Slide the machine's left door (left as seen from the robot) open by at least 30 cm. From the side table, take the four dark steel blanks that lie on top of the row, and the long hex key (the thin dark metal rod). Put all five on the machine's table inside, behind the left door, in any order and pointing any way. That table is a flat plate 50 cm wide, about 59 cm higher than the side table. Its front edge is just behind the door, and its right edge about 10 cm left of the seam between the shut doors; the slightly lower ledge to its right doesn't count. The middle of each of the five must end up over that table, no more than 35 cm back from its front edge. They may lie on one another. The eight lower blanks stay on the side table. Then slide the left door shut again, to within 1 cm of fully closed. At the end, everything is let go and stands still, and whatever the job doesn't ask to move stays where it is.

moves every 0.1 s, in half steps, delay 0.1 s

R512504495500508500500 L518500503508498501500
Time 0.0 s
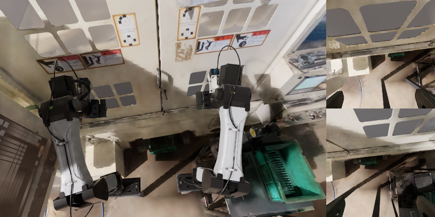C561 R545652341498588547600501503092 L428652332499587549600499503092

R525506490500516500500 L534498506514498501500
R546510479500528500500 L563494511526494502500
R564508473502540500500 L581488512536490503500
R579508466502550498500 L596490509542486501500
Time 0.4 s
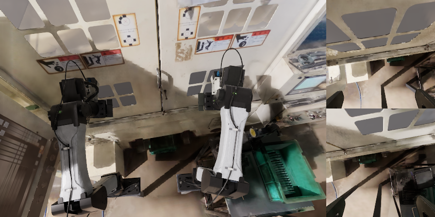C561 R550655339501590544600502495092 L436652335500582558600500499092

R587510462502556498500 L595492511546478501500
R593514461500560496500 L595494515546474499494
R593514461500560496500 L591492521546468501494
R591518459500560496500 L588488529548466502484
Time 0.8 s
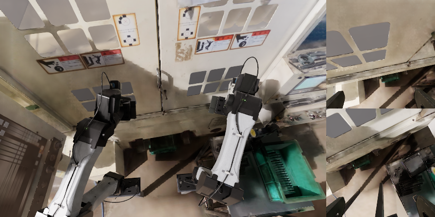C561 R566659332516590540593501462092 L462651338502561579600501496087

R590520454502560496500 L590484537552464504487
R584530448502562496500 L589484543550466506477
R576538443502562496500 L591486543547468509482
R567552435500562496500 L577486550543470509479
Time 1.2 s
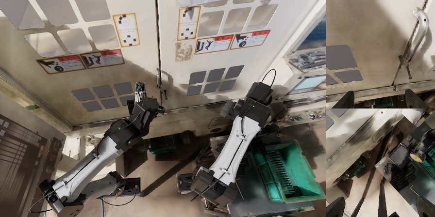C561 R578664326527591533578500438092 L482649345497539592600499503062

R559560430502562496500 L564492557539474511487
R554570424502564494500 L530502562525480514491
R548576419502564494500 L507514563511486521500
R546580417502564494500 L491516562501492518500
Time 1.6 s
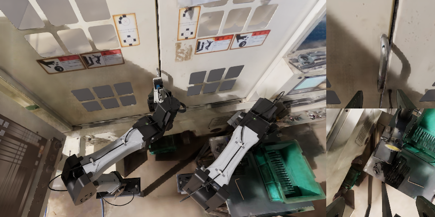C561 R589679313538590521551499414092 L495647356488518598599497512043

R546582417500564494500 L481514565499494512500
R544596423501562492500 L484502561502498506500
R543610427501560492500 L492494558
R534630446501548492500 L499490540
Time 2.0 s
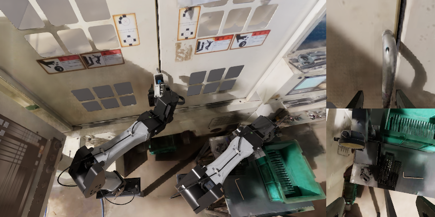C561 R596697302545589509521499402092 L491652366483518597599502517043

R527640464501538490500 L504484524
R515652483497526492500 L505478514502504498460
R509654491494520494500 L503476512504502498460
R505642492494516494500 L497478510504498498482
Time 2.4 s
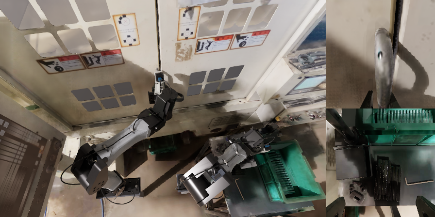C561 R601719300552585505507501400092 L493653367487520597599503513015

R498628496494512496500 L489478509504494500489
R496598496494510498500 L487478509504494500489
R496574496494508498500 L489478509504494500489
R500538496496508496500 L489478509504494500490
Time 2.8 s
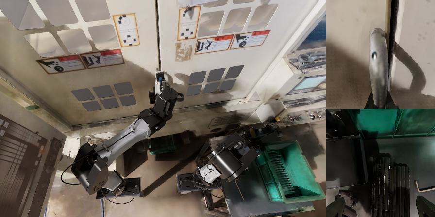C561 R602740300555584502503500400092 L494653367487520597599502512012

R500516494496506498500 L489478507504494500490
R504500496 L489478507504494500490
R506494500 L489478507504494500490
R506496500 L489478507506494500490
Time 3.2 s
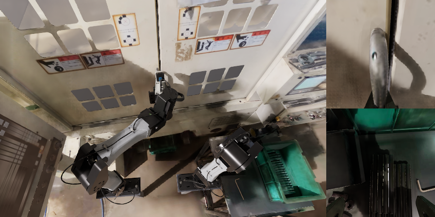C561 R601744300554584500501499400092 L494653367487520597599502513012

R506494500 L489478507506494500490
R506496502 L489478507506494500490
R504496502 L489478507506494500490
R504498502 L489478507506494500490
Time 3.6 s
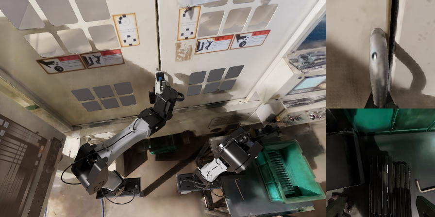C561 R601743299555583499500499400092 L494653367487520597599502513012

R504498502 L489478507506494500490
R502498502 L489478507506494500490
L489478507506494500490
L489478507506494500490
L489478507506494500490
L489478507506494500490
L489478507506494500490
L489478507506496500490
L472480504506494500490
L452480500504494500490
L422482496504496500490
L390482490506496500490
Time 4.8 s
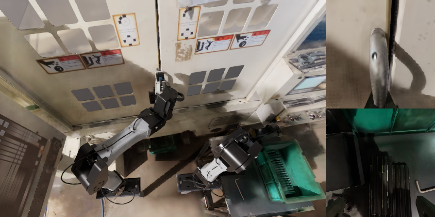C561 R601743299556583499500499400092 L494653367489520597599502511012

L355484481506490502490
L319486475506478504490
L296486471506466504490
L286486468506462504490
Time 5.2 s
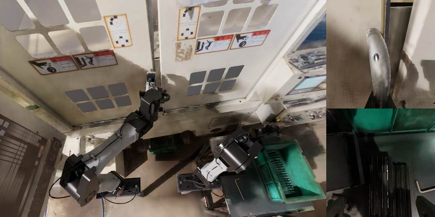C561 R601743299556583499500499400092 L485653366503521598600500497012

R508516501500500494487 L288486468506460504490
R516534499501500490487 L294488471508460503490
R513566487497502490476 L302490471508460503490
R504588472491502489482 L306490472508462503490
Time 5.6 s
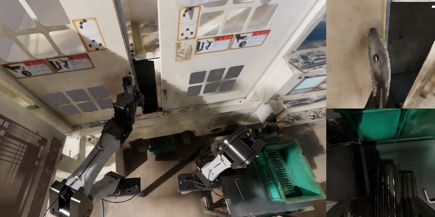C561 R607746303563577504500505400071 L461653362503522598600500497012

R491590465486502495490 L308492472508462503490
R481584462484502501500 L308492472506462502490
R486558471488502501500 L310494472506462502490
R488550475488502503500 L312494472506462502490
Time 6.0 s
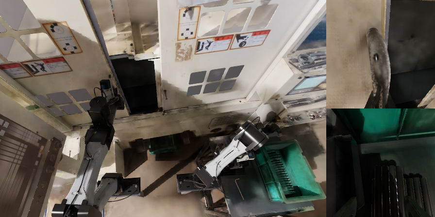C561 R608756302569572503498505400062 L443653359502521598600500497012

R500500500500500500500 L500500500500500500490
R500500500500500500500 L500500500
R494488502 L516498503
R494490502 L530498504502518496490
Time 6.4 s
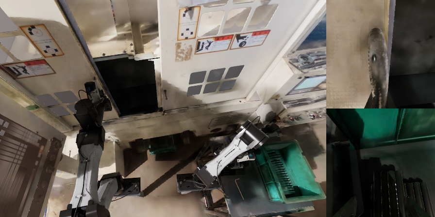C561 R609756301571571501496505400062 L430653357492522597600502508012

R496490502 L534498506502518496490
R494496500 L534498504502518496490
R492498499 L534498504502518496490
R492498499 L534498504502518496490
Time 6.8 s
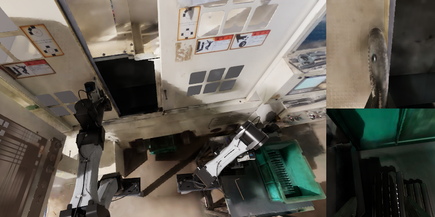C561 R610755302571570501496506400062 L430653357492522597600502508012

R482496493496496506500 L514498503502516496490
R475494484493494510500 L496500502502514496490
R475498482491494509500 L470500500502512496490
R479506484491494509500 L442500498504504498490
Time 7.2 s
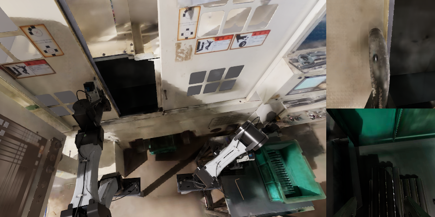C561 R607755300569573501497503400062 L430653357497521598600501503012

R485520489493496508500 L410500495504496498490
R493528491496496504500 L374500493504480498490
R494536494 L350498489502466498490
R493544491496498506500 L334496488502454498490
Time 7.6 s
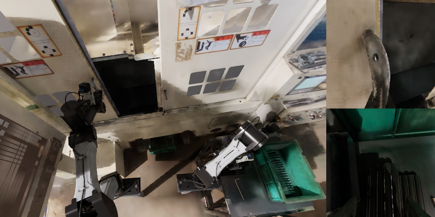C561 R606756300568574501499502400062 L428653356515518597599501484011

R498536496 L338496490502450498490
R502532500 L350496495500450496490
R502522498 L402496501498450498490
R502516498 L447496506498452498490
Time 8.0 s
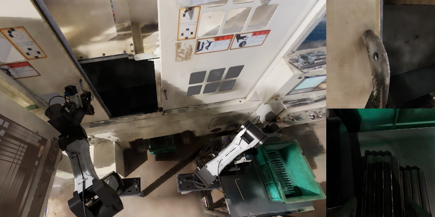C561 R605761299566575500500501400062 L416653354514516598599501486011

R500510498 L457496509498454496490
R502510498 L453502511498458496490
R500510496 L455502509498464496490
R500510496 L455502509498466496490
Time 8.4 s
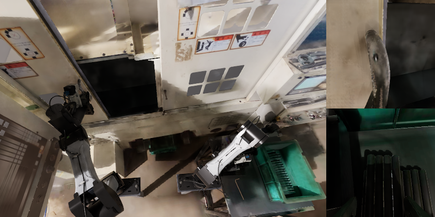C561 R605762299566575500500501400062 L415653354507517598600501493011

R500508498 L455502509498468496490
R500504500 L455502509498468496490
L457502509500468496490
L457502509500468496490
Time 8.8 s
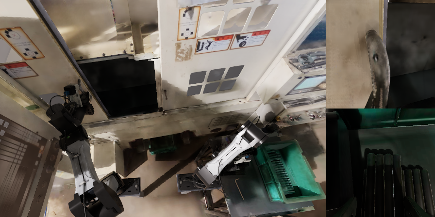C561 R605763299566575500500500400062 L415653354506517598600501494011

L457502509498468496490
L457502509498468496490
L457502509500470496490
L457502509500470496490
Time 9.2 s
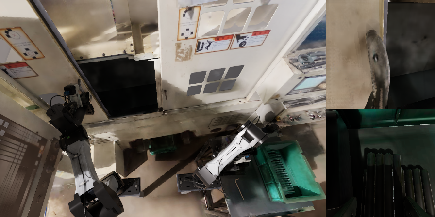C561 R605763299566575500501500400062 L415653354506517598600501494011

L457502509500470496490
L500500500500500500490
hold
L488502501
L488502501
R502504496500502500500 L490502503
R505508492498504498500 L490502503
R505508492 L490502503
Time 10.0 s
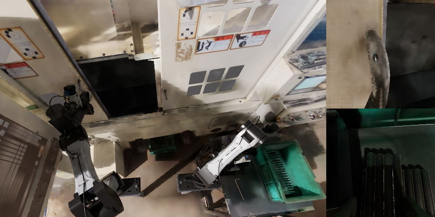C561 R605763299566575500500500400062 L415653354507517598600501493011

R504506494 L490502503
R502504496500502500494 L490502503
R502504498500502500494 L490502503
R502504500500500502488 L490502503
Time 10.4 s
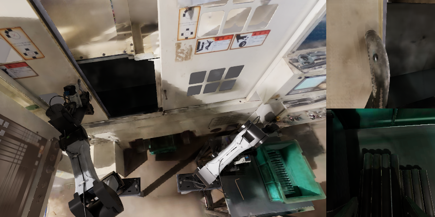C561 R605763299567574499499500400057 L415653354507517598600501492011

R502504500500500502488 L490502503
R500504500500500502488 L490502503
R494504498500500504488 L490502503
R494504500500500504488 L490502501
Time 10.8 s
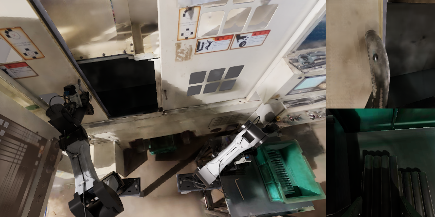C561 R606763299568573499499500400047 L415653354507517598600501492011

R494504500500500504494 L490502501
R494504500500500504494 L490502503
R494490500500500506494 L490502503
R494476498499500508504 L490502503
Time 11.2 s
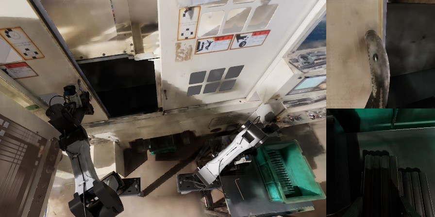C561 R606763299568574499499499400047 L415653354507517598600501492011

R496452502501500508500 L490502501
R500434502504500506500 L490502501
R510426505506502498500 L490502503
R523424510509504491500 L490502503
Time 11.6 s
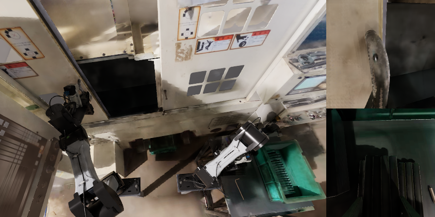C561 R602759297559581497501495400047 L415653354507517598600501492011

R523444510509504489500 L490502503
R520462503507504488500 L490502501
R514474499505504488500 L490502503
R512476499503504490500 L490502503
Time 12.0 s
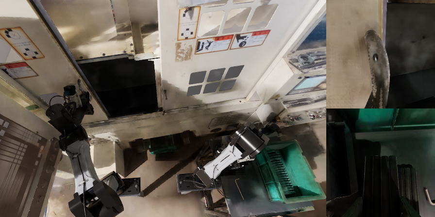C561 R603754299559581499501498400047 L415653354507517598600501492011

R514476499503504490500 L490502503
R516476501503504488500 L490502501
R514478499503504490500 L490502501
R510484497501504492500 L490502503
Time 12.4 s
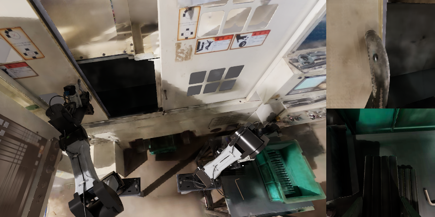C561 R604753299560580500501499400047 L415653354507517598600501492011

R508490497498504494500 L490502503
R506494496 L490500501
R504496498 L490500501
L490500501
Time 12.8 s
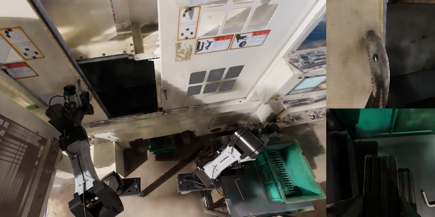C561 R605751298562578498500498400047 L415653354507517598600501492011

L490500501
L490500501
L490500501
R498476500502498500500 L490500501
R496454498502496500500 L490500501
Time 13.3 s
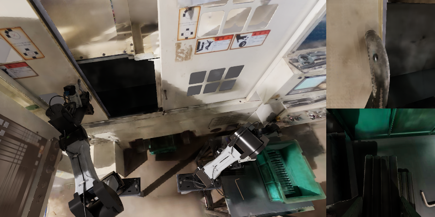C561 R605751298562578498499498400047 L415653354507517598600501492011

R492416495502490498500 L490502501
R488392493502486500500 L490502501
R488370495502482498500 L490502501
R492358503504478496500 L490502501
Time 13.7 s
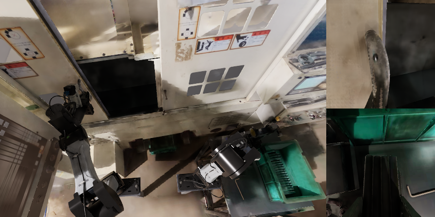C561 R602736295562579498500497400047 L415653354507517598600501492011

R499348512504476494500 L490502501
R512332523509474491500 L490502501
R513320537511470487500 L490502501
R505320544511464487500 L490502503
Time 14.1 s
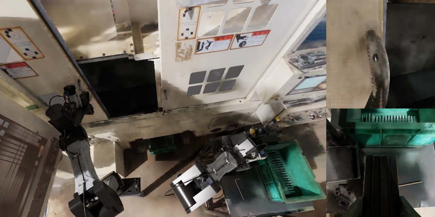C561 R598714292561579501507496400047 L415653354508517598600501492011

R491330564511456489500 L490502503
R480336579513450489500 L490502501
R471344598513442487500 L490500501
R462348610515438485500 L490500501
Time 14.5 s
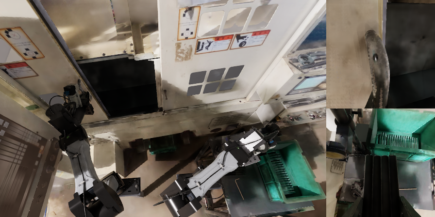C561 R596689297563576514524498403047 L415653354508517598600501492011

R456352613515436485500 L490500501
R454354611513436487500 L490500501
R448358610513436489500 L490502501
R442364608513434489500 L490502501
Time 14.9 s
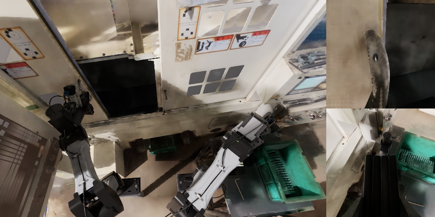C561 R589665314561569539554500416047 L415653354508517598600501492011

R426372601515434489500 L490502501
R415376596515434491500 L490502503
R401386587517434491500 L490502503
R394392582519434493500 L490502501
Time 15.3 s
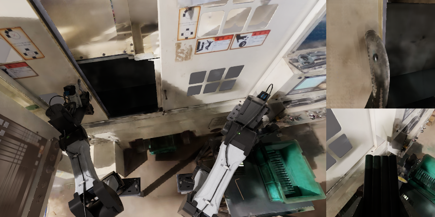C561 R578647328550562560577501436047 L415653354508517598600501492011

R382400572519434493500 L490500501
R375404569520436495500 L490500501
R371406563520436495500 L490502501
R369406559520436497500 L490502501
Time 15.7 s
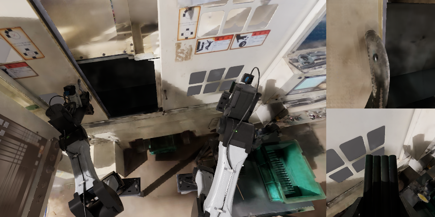C561 R563635337534555576591502459047 L415653354508517598600501492011

R366408548520438497500 L490502501
R361408540520436497500 L490502503
R354410527520436499500 L490502503
R350410517522438502500 L490502501
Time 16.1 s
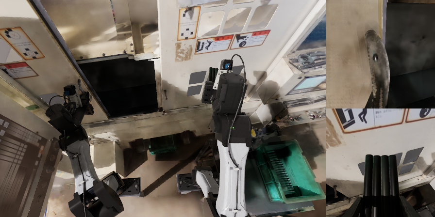C561 R543624344510547588599502488047 L415653354508517598600501492011

R341412502522436506500 L490500501
R340414494522438508500 L490502501
R340414488522440508500 L490502501
R341414484521440510500 L490502501
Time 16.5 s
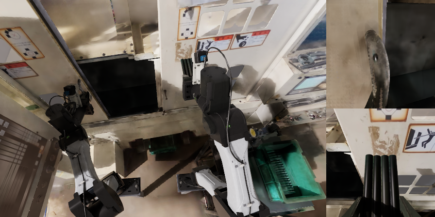C561 R515612344476538589597503524047 L415653354508517598600501492011

R342418488521444510500 L490502503
R342420494521446510500 L490502503
R342432519521452510500 L490502501
R345442539521458510500 L490500501
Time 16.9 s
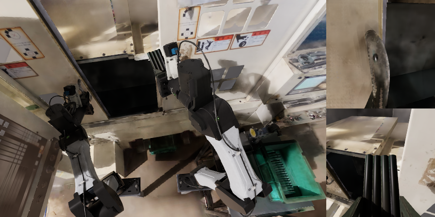C561 R493603344455528584589504546047 L415653354508517598600501492011

R355460566521468510500 L490502501
R362474582519474509500 L490502501
R375480593519480509500 L490502501
R381480598519484511500 L490502503
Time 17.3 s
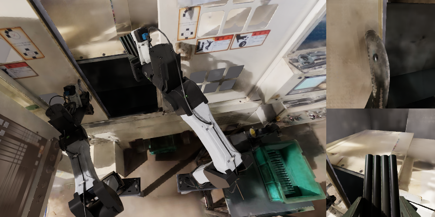C561 R472599359445517582583504555047 L415653354508517598600501492011

R385478598521484512500 L490502503
R385472596521484512500 L490502501
R391474588521486512500 L490500501
R398474583521486512500 L490502501
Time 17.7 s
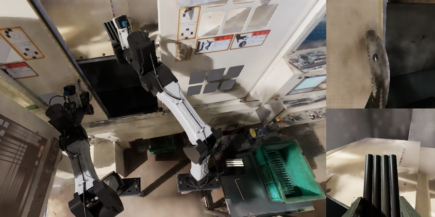C561 R455601380444509583583505556047 L415653354508517598600501492011

R422490552514486507500 L490502503
R442508528508486501500 L490502503
R462510501502486496500 L490502501
R471502492500486496500 L490500501
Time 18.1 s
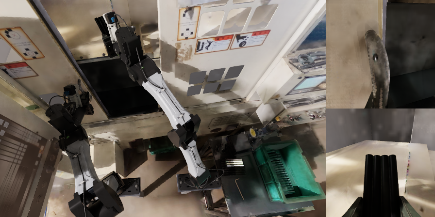C561 R445606393444506583583505556047 L415653354508517598600501492011

R473512492498486494500 L490502501
R470520494496486494500 L490502503
R468530496495486492500 L490502503
R466540498493486489500 L490502501
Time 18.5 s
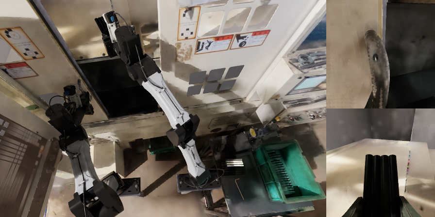C561 R445606392444508583583505556047 L415653354508517598600501492011

R464548501491486489500 L490500501
R462556503489486487500 L490502501
R460556505489486487500 L490502503
R459554507491486489500 L490502503
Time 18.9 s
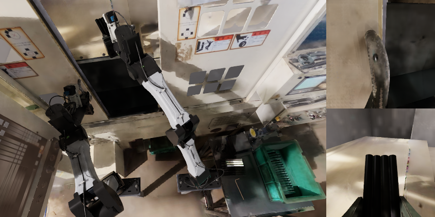C561 R445607392444511582583504556047 L415653354508517598600501492011

R459554507493486489500 L490502501
R460554505493486491500 L490500501
R460554505493486489500 L490502503
R459556507493486489500 L490502503
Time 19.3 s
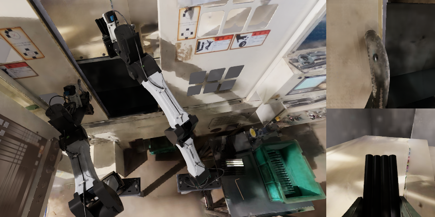C561 R445607392444511582583504556047 L415653354508517598600501492011

R462552505493486491500 L490502501
R466550504491488491500 L490500501
R471548506490490493500 L490502501
R478542502492492493500 L490502503
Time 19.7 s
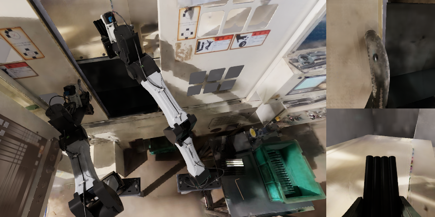C561 R442610393441513580581502559047 L415653354508517598600501492011

R486528499492496497500 L490502503
R496504496 L490502501
R498502496 L490500501
R498502496 L490502501
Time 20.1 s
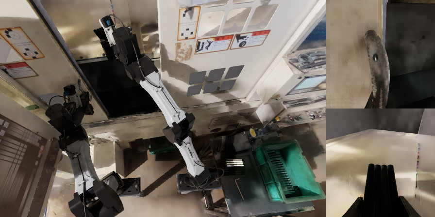C561 R441613393440515579580501561046 L415653354508517598600501492011

R498502496 L490502503
R498502496 L490502503
R498502496 L490502501
L490502501
L490502503
R498502496 L490502503
L490502501
R498502496 L490500501
R498502496496500502520 L490502501
R498502496496500502520 L490502503498494500490
R502498500500502502512 L490502503
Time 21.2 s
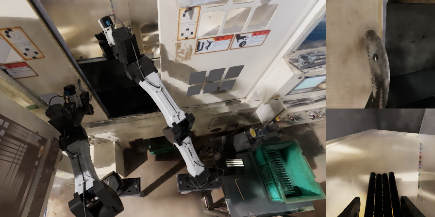C561 R439613392439516578579502562059 L415653354508517598600501492011

R513498511 L490502501
R513502509 L490500501
R511502509 L490502501
R518482501504504504500 L490502503
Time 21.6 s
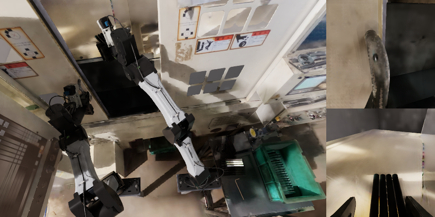C561 R439613391438515577578502562065 L415653354508517598600501492011

R525462494509504509500 L490502503
R542444471511504511500 L490502501
R560426450513504511500 L490500501
R592430415508506505500 L490500501
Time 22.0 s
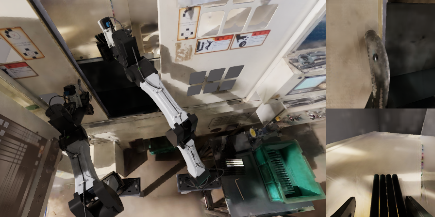C561 R441612389438514577578504562065 L415653354508517598600501492011

R616432388506506500500 L490502503
R636432368504506498500 L490502503
R642426364506508496500 L490502501
R646424366508508497500 L490500501
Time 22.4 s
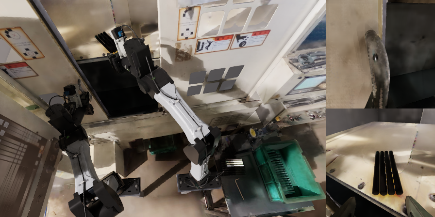C561 R457613369439525575579506561065 L415653354508517598600501492011

R648430372508510497500 L490502501
R658448395504520496500 L490502503
R665462416502528496500 L490502503
R674480453502540496500 L490502501
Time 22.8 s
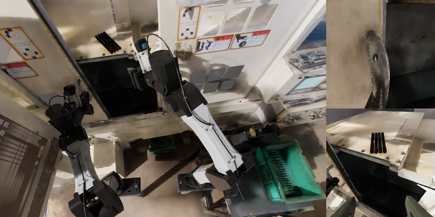C561 R477611352444534576582506557065 L415653354508517598600501492011

R678492479502548494500 L490500501
R681502497499554492500 L490500501
R678508503499556490500 L490502503
R674508503499556490500 L490502503
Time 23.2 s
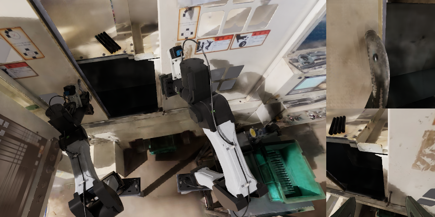C561 R506617349467544583594508533065 L415653354508517598600501492011

R671510496499556490500 L490502501
R660512484499554490500 L490500501
R648516473499554492500 L490502501
R633520458499554492500 L490502503
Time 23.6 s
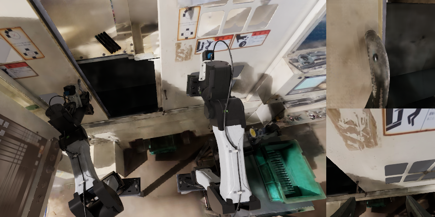C561 R533626350496555583600507500065 L415653354508517598600501492011

R626522449496556494500 L490502503
R619524440496556494500 L490502501
R617526438498558494500 L490500501
R613528434496560494500 L490502501
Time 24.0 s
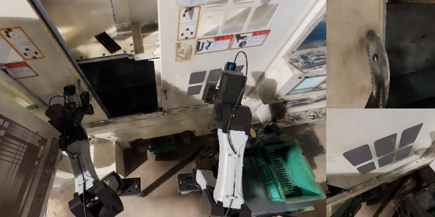C561 R552637343519564574595507470065 L415653354508517598600501492011

R611530432494560494500 L490502503
R611528434494560494500 L490502503
R609530434495560492500 L490502501
R597528431497560492500 L490500501
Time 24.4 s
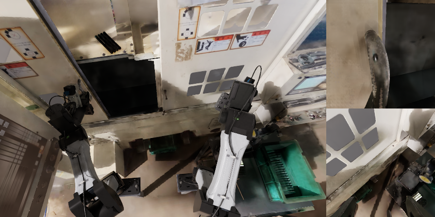C561 R571650332540573555578505437065 L415653354508517598600501492011

R587526428497560492500 L490502501
R576520425501560492496 L490502503
R568518423503562492500 L490502503
R556516420507564492493 L490500501
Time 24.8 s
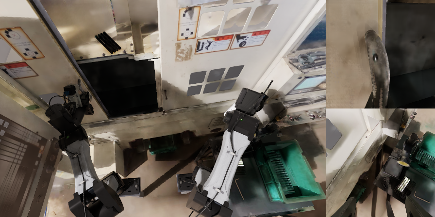C561 R581660323550578538558503418063 L415653354508517598600501492011

R548514419507564492495 L490500501
R544514417507566492493 L490502501
R542514419507566492495 L490502503
R542516419507566492493 L490502503
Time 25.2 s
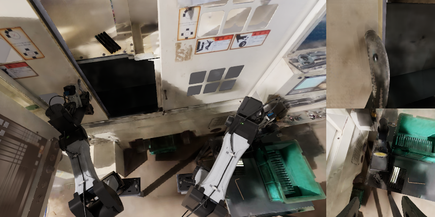C561 R586668312555582518528503404055 L415653354508517598600501492011

R542516419507566492495 L490502501
R542516419507566490493 L492500501
R540518421505566492495 L490500501
R540522421503564492493 L490502503
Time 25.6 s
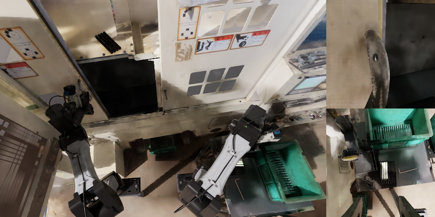C561 R590676299554584499493503400046 L415653354508517598600501492011

R540524423502562494495 L490502503
R538524423500562494493 L490502501
R539522427501560492495 L492500501
R541524427501560492493 L492500501
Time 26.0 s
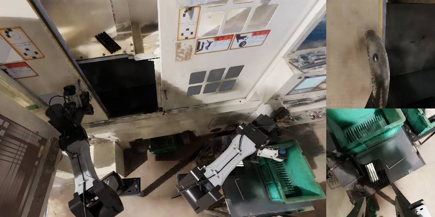C561 R593685287544587480458500409038 L415653354508517598600501492011

R541524427501560492495 L490502503
R541526427498558494493 L492502501
R541530427496558494495 L492502501
R539556433493556491494 L492502501
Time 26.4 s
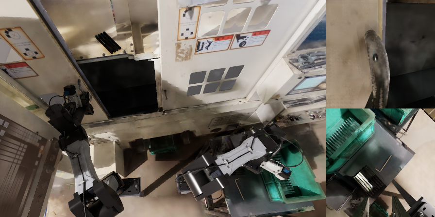C561 R597694276530589467430497429029 L415653354508517598600501492011

R537582439489556489500 L492502501
R525610454485550487500 L492502501
R521626463481544483500 L492502503
R516632473477538482500 L492502501
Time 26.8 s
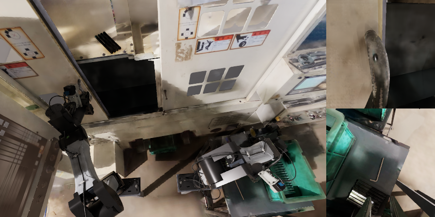C561 R600717269516588456411494456025 L415653354508517598600501492011

R514634477475534482500 L490502501
R517620483475530480500 L492502501
R519608485477526480500 L492502503
R525576488480520478500 L490502503
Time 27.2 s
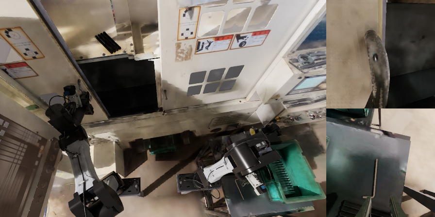C561 R598741267508584446404492472025 L415653354508517598600501492011

R527554492483514481500 L492502501
R538516497487506479500 L492500501
R548494502491500479500 L492502501
R558482506496496478500 L492502501
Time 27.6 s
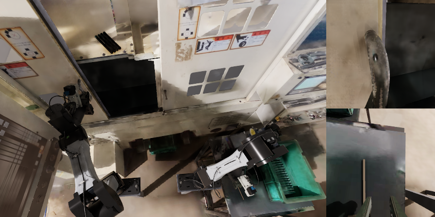C561 R594753265503580440402490482025 L415653354508517598600501492011

R558482508495492482500 L492502501
R554482508495492484500 L492502501
R554482508495492484500 L492502501
R542484505497492488500 L492502501
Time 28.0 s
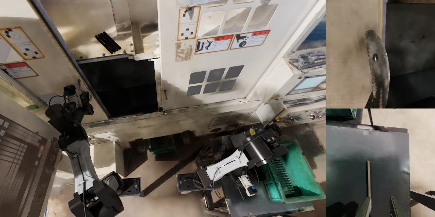C561 R597752265506579439402495483025 L415653354508517598600501492011

R526488502496494494500 L492502501
R514490501498496498500 L492502501
R510492503 L492502501
R506496502 L492502501
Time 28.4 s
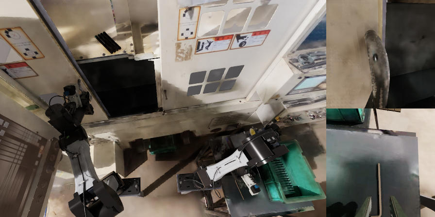C561 R601751265510578438402498481025 L415653354508517598600501492011

R506496502 L492502501
R504496502 L492502503
R504496502 L492502501
L492502501
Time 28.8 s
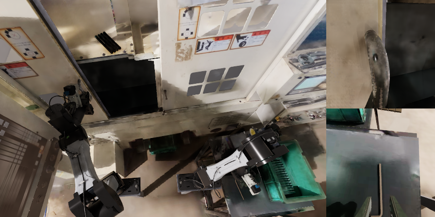C561 R601751265511578438402498480025 L415653354508517598600501492011

L492502501
L492502503
L492502501
R496522500494498498500 L492502501
R494540498488496495500 L492502501
R484562493482496501500 L492502501
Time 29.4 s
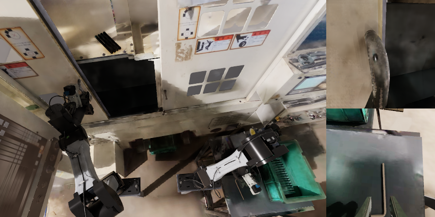C561 R603751266514578439402501479025 L415653354508517598600501492011

R475572486480500505500 L492502501
R481560487484502503500 L492502501
R487548489488502499500 L492502501
R489536491490502499500 L492502501
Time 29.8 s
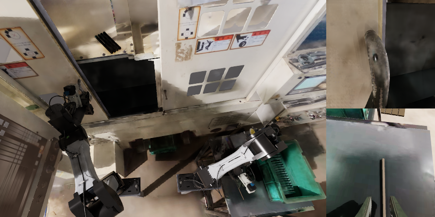C561 R602762266515573434403500478025 L415653354508517598600501492011

R487532491492502501500 L492502501
R485522491494502504500 L492502501
R483516491496502504500 L492502501
R483512491496502504495 L492502501
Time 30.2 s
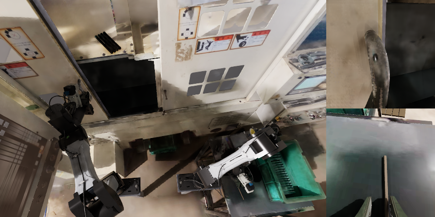C561 R603765266516572433402501478025 L415653354508517598600501492011

R483512491496502504495 L492502501
R483512491496500504492 L492502503
R483512491496500504492 L492502501
R483508491496500504492 L492502501
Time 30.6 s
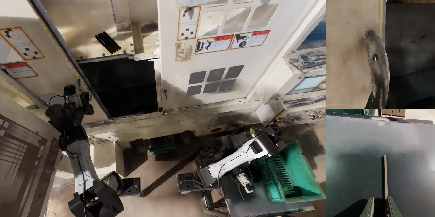C561 R602765266516572432402500478015 L415653354508517598600501492011

R486504493496500504494 L492502501
R490502495498500502495 L492502501
R492502495498500502495 L492502501
R492502497500500502495 L492502501
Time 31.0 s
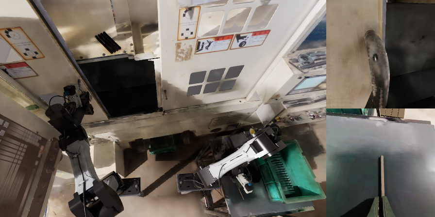C561 R602766265515571431402500478006 L415653354508517598600501492011

R492502497 L492502501
R492502497 L492502501
R494502500 L492502501
R496502500500500502506 L492502501
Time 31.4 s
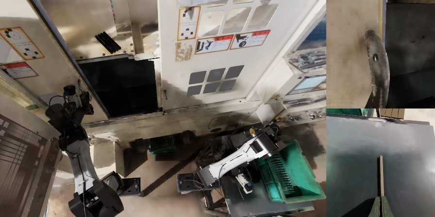C561 R601766265516571431402500478004 L415653354508517598600501492011

R498488502502500502500 L492502501
R498474502504500502500 L492502501
R498452502508500503500 L492502501
R512432507510500499500 L492502501
R521432510512500497500 L492502501
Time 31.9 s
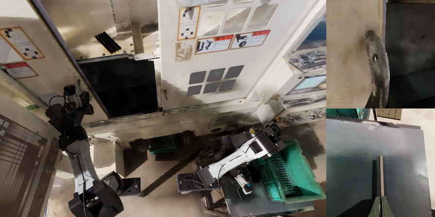C561 R598762264513571431402497478004 L415653354508517598600501492011

R520444507510500497500 L492502501
R510466505508500499500 L492502501
R508480503 L492502501
R506486500 L492502501
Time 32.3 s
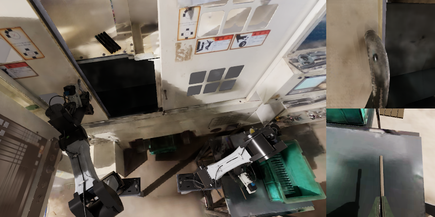C561 R600755266515573434403499477004 L415653354508517598600501492011

R508486501 L492502501
R508486501 L492502501
R510486501 L492502503
R510488501 L492502501
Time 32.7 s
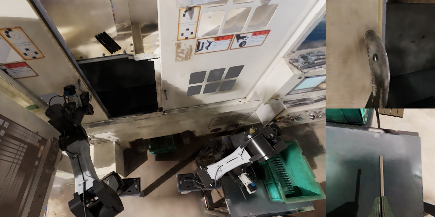C561 R601754266515574435403499478004 L415653354508517598600501492011

R504494500 L492502501
L492502501
L492502501
L492502501
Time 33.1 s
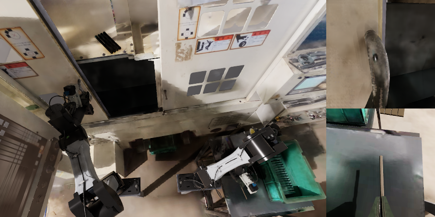C561 R601754266515575435403500478004 L415653354508517598600501492011

L492502501
L492502501
R502478502500492500509 L492502503
R500456502500484500500 L492502501
R500420504500470500500 L492502501
R498396506500460502500 L492502501
R499372508498448504500 L492502501
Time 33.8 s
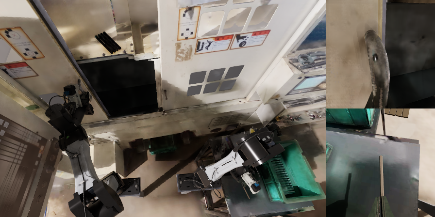C561 R601744266521576438405502470005 L415653354508517598600501492011

R501362514496440506500 L492502501
R501358516496434506500 L492502501
R501358518495430508500 L492502501
R498366526493428508500 L492502501
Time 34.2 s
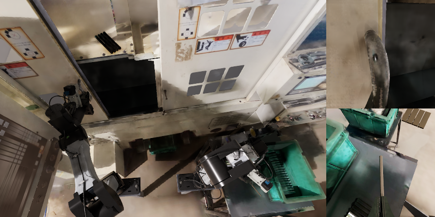C561 R600719266538575447416504446005 L415653354508517598600501492011

R502370534493428508500 L492502501
R508374553496430502500 L492502503
R509380567498430498500 L492502503
R502398582500430496500 L492502501
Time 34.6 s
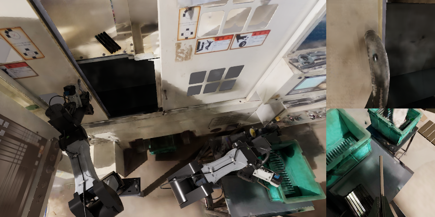C561 R597698269552576460439500421005 L415653354508517598600501492011

R495410592500430494500 L492502501
R489418599500432494500 L492502501
R487420601501434492500 L492502501
R487418601503436490500 L490502501
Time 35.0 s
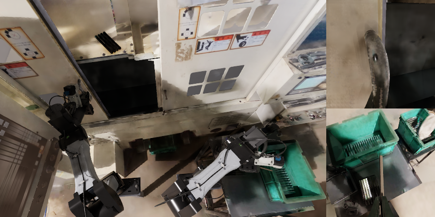C561 R594683284566574484476501403005 L415653354508517598600501492011

R485418599503438490500 L492502501
R481416599503438490500 L492502501
R479416601503438490500 L492502501
R477416601503438490500 L492502501
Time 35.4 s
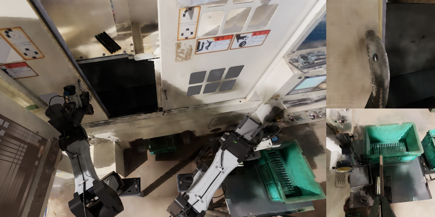C561 R591671298572569508508503400005 L415653354508517598600501492011

R475418600503436492500 L492502501
R472422602501436492500 L492502501
R470424606501434492500 L492502501
R464422606503432492500 L492502501
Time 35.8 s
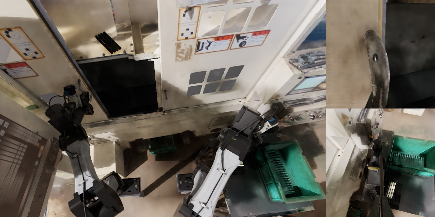C561 R588660309570566528535503406005 L415653354508517598600501492011

R460420605505432492500 L492502501
R445416600509430491500 L492502501
R431414597511430491500 L492502501
R413412588515430491500 L492502501
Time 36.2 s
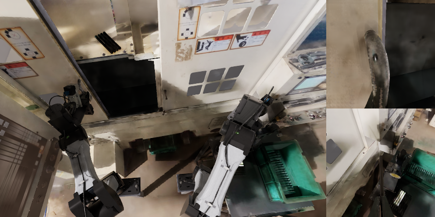C561 R580648324558563552566502425005 L415653354508517598600501492011

R402412581517432491500 L492502501
R390416572517432493500 L492502503
R385418568517434493500 L492500501
R381418563516436495500 L492502501
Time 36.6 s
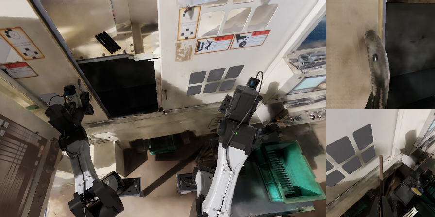C561 R567637333542556572586503448005 L415653354508517598600501492011

R379420561518438495500 L492502503
R376422555518438497500 L492502501
R370422549520438497500 L492502501
R361420540522438500500 L492502501
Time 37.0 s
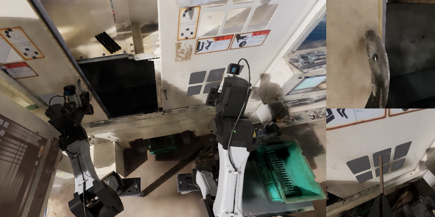C561 R549626341517549586598503479005 L415653354508517598600501492011

R351424529524438502500 L492502501
R344428517524440504500 L492502501
R339434508524440506500 L492502503
R335436504523442508500 L492502501
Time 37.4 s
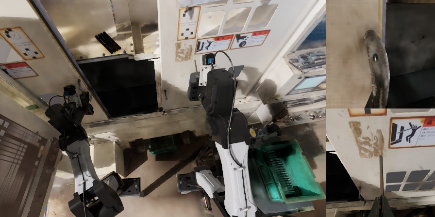C561 R522615345484537591599503517005 L415653354508517598600501492011

R333440504522444508500 L492502501
R336446524520450507500 L492502501
R338452542518456507500 L492502501
R350464575514466505500 L492502501
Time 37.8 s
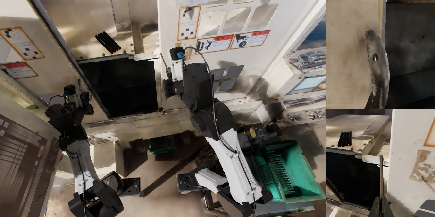C561 R495608349458527587590503543005 L415653354508517598600501492011

R359476596510474505500 L492502501
R375486617506482504500 L492502501
R383490624504488504500 L492502501
R391488624506490504500 L492502503
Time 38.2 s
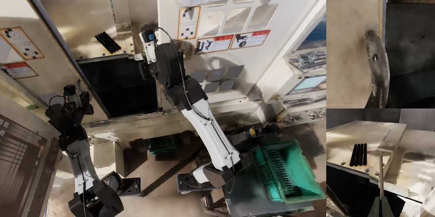C561 R476608369451525583587502550005 L415653354508517598600501492011

R395484623508492505500 L492502501
R411498598504492502500 L492502501
R424518577500492500500 L490502501
R444530546496492500500 L492502501
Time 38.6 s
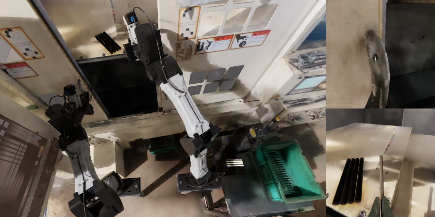C561 R463609388451526583586502550005 L415653354508517598600501492011

R458534527494492498500 L492502501
R467532512492494497500 L492502501
R471532508492494497500 L492502501
R469530510494494498500 L492502501
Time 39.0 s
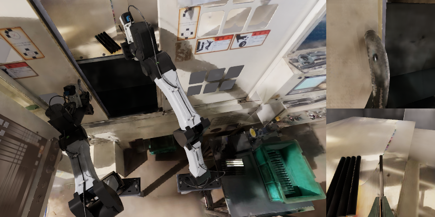C561 R462612391451529582586502550005 L415653354508517598600501492011

R469530510494494498500 L492502503
R469528510494494500500 L492502501
R469528510494494500500 L492502501
R469528510496494500500 L492502501
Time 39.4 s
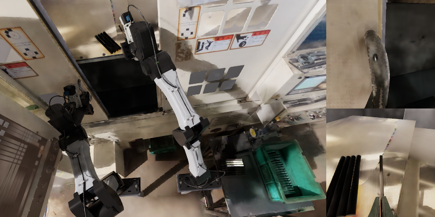C561 R462613391452530582586502550005 L415653354508517598600501492011

R469528508496494500500 L492502501
R473528506494494500500 L492502501
R479526507494494498500 L492502501
R484524505494496498500 L492502501
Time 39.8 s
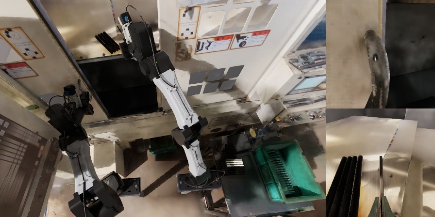C561 R459614392450529582586502552005 L415653354508517598600501492011

R490520501 L492502501
R496510498 L492502503
R496510500 L492502501
R496508500 L492502501
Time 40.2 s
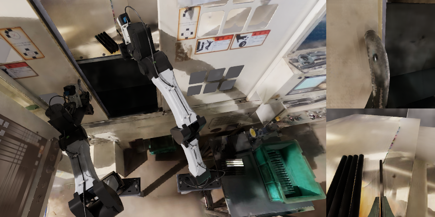C561 R458615392450530581585502552005 L415653354508517598600501492011

R496506500 L492502501
R498504500 L492502501
R498506500 L492502501
R498508500 L492502501
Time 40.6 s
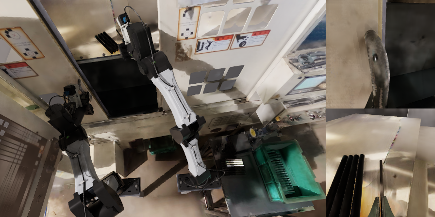C561 R458615392449531581585502552005 L415653354508517598600501492011

R500506500 L492502501
R500508500 L490502501
R500506500 L492502501
R500508500 L492502503
R500506500 L492502501
R500506500 L490502501
R500506502500500500517 L492502501
R500504502500500500517 L492502501
R500506500498500500509 L492502501
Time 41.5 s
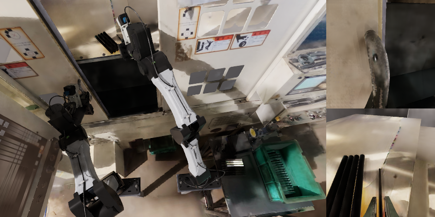C561 R458615392449530581585502552017 L415653354508517598600501492011

R500504500 L492502501
L492502501
L492502501
R507482492506500502500 L492502501
R511462485510500505500 L492502501
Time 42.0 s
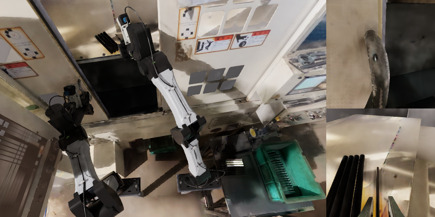C561 R458615392449530581585503552021 L415653354508517598600501492011

R529446460512500507500 L492502501
R547428439515500509500 L492502501
R580430400514502507500 L492502501
R606430373514504507500 L492502501
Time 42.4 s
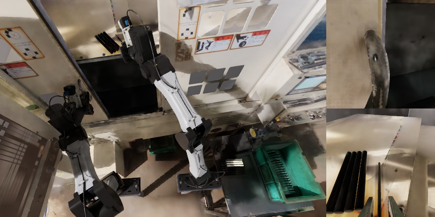C561 R461616386448531580584503554021 L415653354508517598600501492011

R627430355514508507500 L492502503
R633424353516510507500 L492502501
R646428368514516507500 L492502501
R657438381510524507500 L492502501
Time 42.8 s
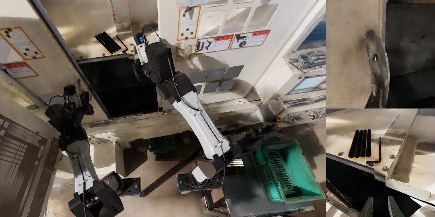C561 R478616362449536578585503553021 L415653354508517598600501492011

R671460412502536502500 L492502501
R675478437494546500500 L492502501
R675490461492552499500 L492502501
R674498473490556497500 L492502501
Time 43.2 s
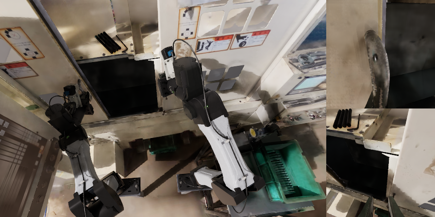C561 R500620350463547580591504540021 L415653354508517598600501492011

R662496476492554495500 L492502501
R648490475496548496500 L492502501
R618476477504538496500 L492502501
R592466477508530495500 L492502501
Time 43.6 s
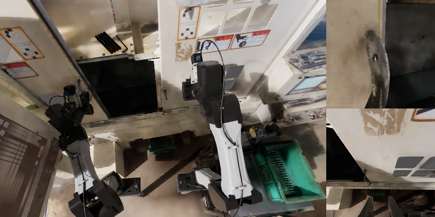C561 R525630348488563577599504513021 L415653354508517598600501492011

R552454480514516495500 L492502501
R531446484520508497500 L492502501
R521440489524506498500 L492502501
R519440489524504498500 L492502501
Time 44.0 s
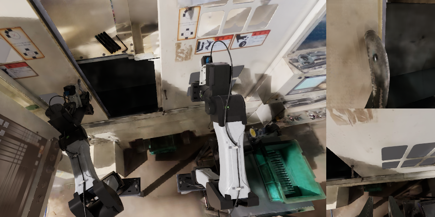C561 R532632346495567574600503505021 L415653354508517598600501492011

R517440487524504498500 L492502501
R517440487524504498500 L492502501
R513444489522504498500 L492502501
R509456493516504497500 L490502501
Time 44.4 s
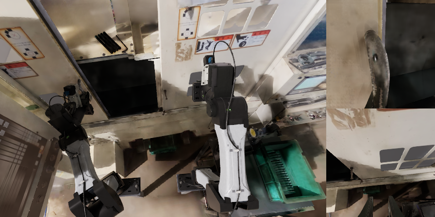C561 R534628345495562578600502504021 L415653354508517598600501492011

R506476496508502499500 L492502501
R504492502 L492502501
R504498502 L492502501
L492502501
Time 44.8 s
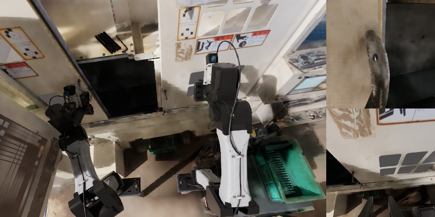C561 R534625344496559580600502504021 L415653354508517598600501492011

L492502501
R502504504 L492502501
R502504504 L492502501
L492502501
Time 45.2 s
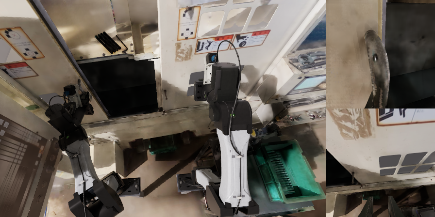C561 R534624345496559581600502504021 L415653354508517598600501492011

L492502501
L492502501
L492502501
L510502505498492498490
L527502508498492498490
L555502514498488500490
L587502518500488498490
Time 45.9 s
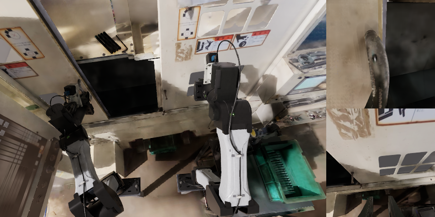C561 R534625345496559580600502504021 L415653354504518598600502496011

L621502525500492496490
L652502527500504496490
L674502531502512496490
L684500532502518498490
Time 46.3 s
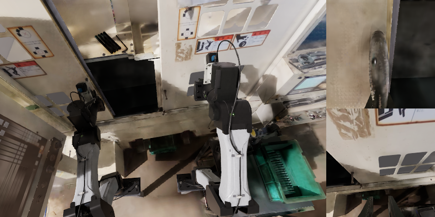C561 R534625345496559580600502504021 L426653357485519597599502515011

L682496529504518498490
L672496529504514498490
L660496528502510498490
L650496527500506498490
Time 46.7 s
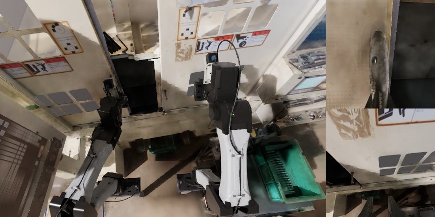C561 R534625345496559580600502504021 L448653361486518597599502514011

L642494526500502498490
L638494526502500498490
L628494525502498498490
L619494525502496498490
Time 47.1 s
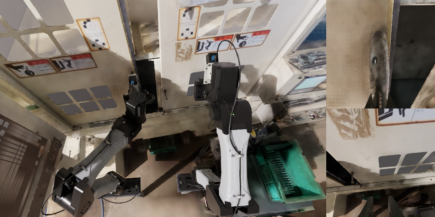C561 R534625345496559580600502504021 L470653365485518597599502515011

L597494521
L577500520500496500490
L559500514
L547500513
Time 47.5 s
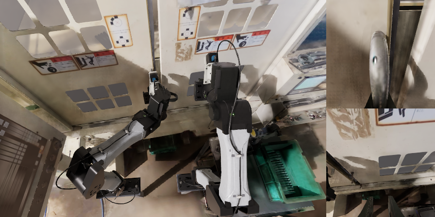C561 R534625345496559580600502504021 L490653368485518597599502515011

L545500513
L547500513
L551500514
L563500517
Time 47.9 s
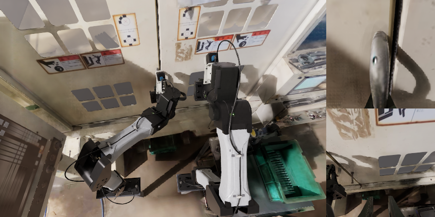C561 R534625345496559580600502504021 L493652369479517596598502521011

L561500516498512500490
L563500517498520500490
L523500510496528500490
L486502503494530500490
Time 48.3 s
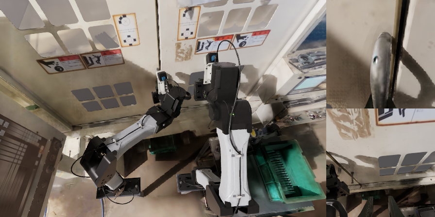C561 R534625345496559580600502504021 L493652369469515594595502531011

L492502501494532500490
L494504500494526502490
L492502499496514502490
L490502499498510502490
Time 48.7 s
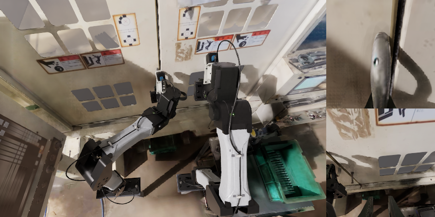C561 R534625345496559580600502504021 L493652369480517596598501520011

L490502499498508502490
L490502499498508502490
L490502499498508502490
L490502499498508502490
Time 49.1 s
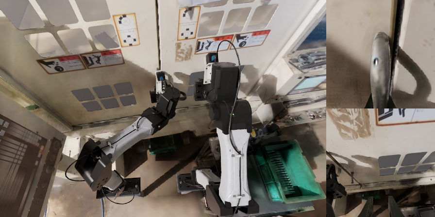C561 R534625345496559580600502504021 L493652369480517597598502520011

L490502499498508502490
L490502499498506502490
L490502499496506502490
L490502499498506502490
L490502499498506502490
L490502499498506502530
L490502499498506502530
L488504497496504502520
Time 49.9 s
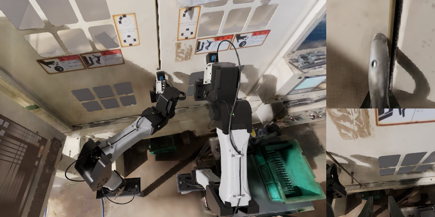C561 R534625345496559580600502504021 L494652370484517597599501516039

L487502491
L487502489
L488504493
L496502474
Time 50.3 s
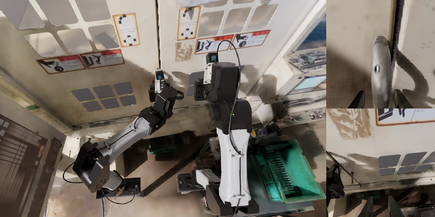C561 R534625345496559580600502504021 L493652369486518597599501514039

L502498452
L508484418
L520472397504498496500
L515472403507496492500
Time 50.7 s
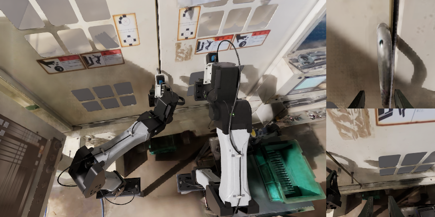C561 R534625345496559580600502504021 L493652361486520597599506513039

L508476420507492492500
L501490454504490494500
L500496478504490494500
L499496492504492494500
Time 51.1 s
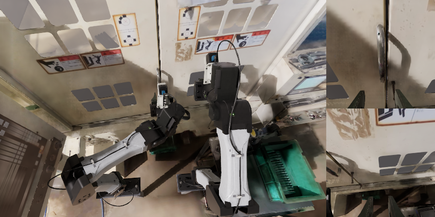C561 R534625345496559580600502504021 L495649350486519597599505513039

L503498492504494494500
L505498492502496496500
L507500492
L504500496
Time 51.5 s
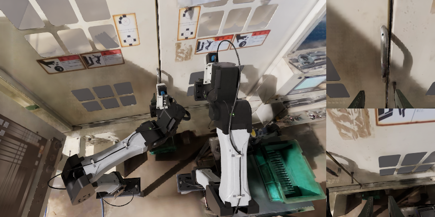C561 R534625345496559580600502504021 L495649349484518597599503516039

hold
hold
L504500500
L504500502
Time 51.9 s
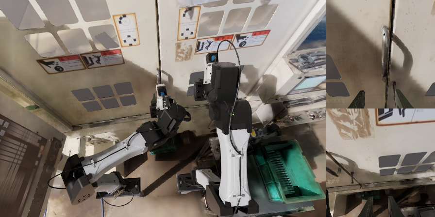C561 R534625345496559580600502504021 L495648348483518597599502517039

L504500502
L504500502
L504500502
L502498502
L502496500
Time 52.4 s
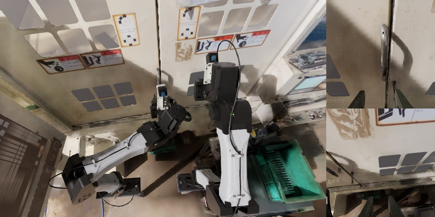C561 R534625345496559580600502504021 L495649349483518597599503517039

L502496500
L502496500
L502496500
hold
hold
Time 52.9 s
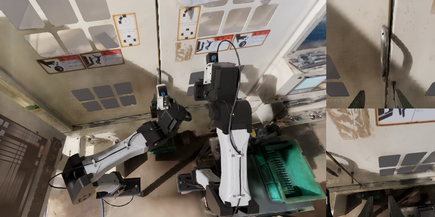C561 R534625345496559580600502504021 L495649349483518597599502517039

hold
hold
hold
hold
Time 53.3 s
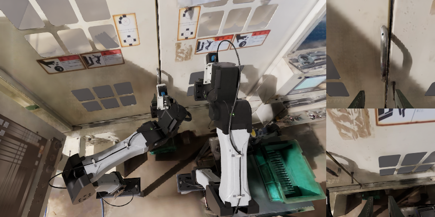C561 R534625345496559580600502504021 L495649349483518597599502517039

hold
hold
hold
hold
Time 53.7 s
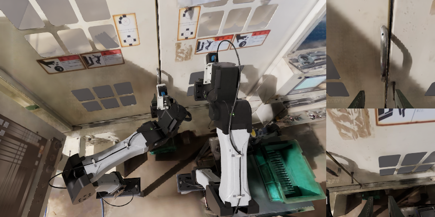C561 R534625345496559580600502504021 L495649349483518597599502517039

hold
hold
hold
hold
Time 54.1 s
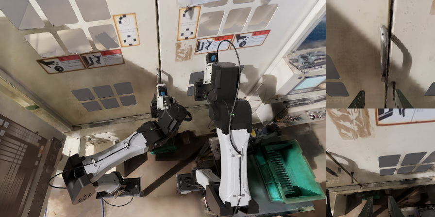C561 R534625345496559580600502504021 L495649349483518597599502517039

done
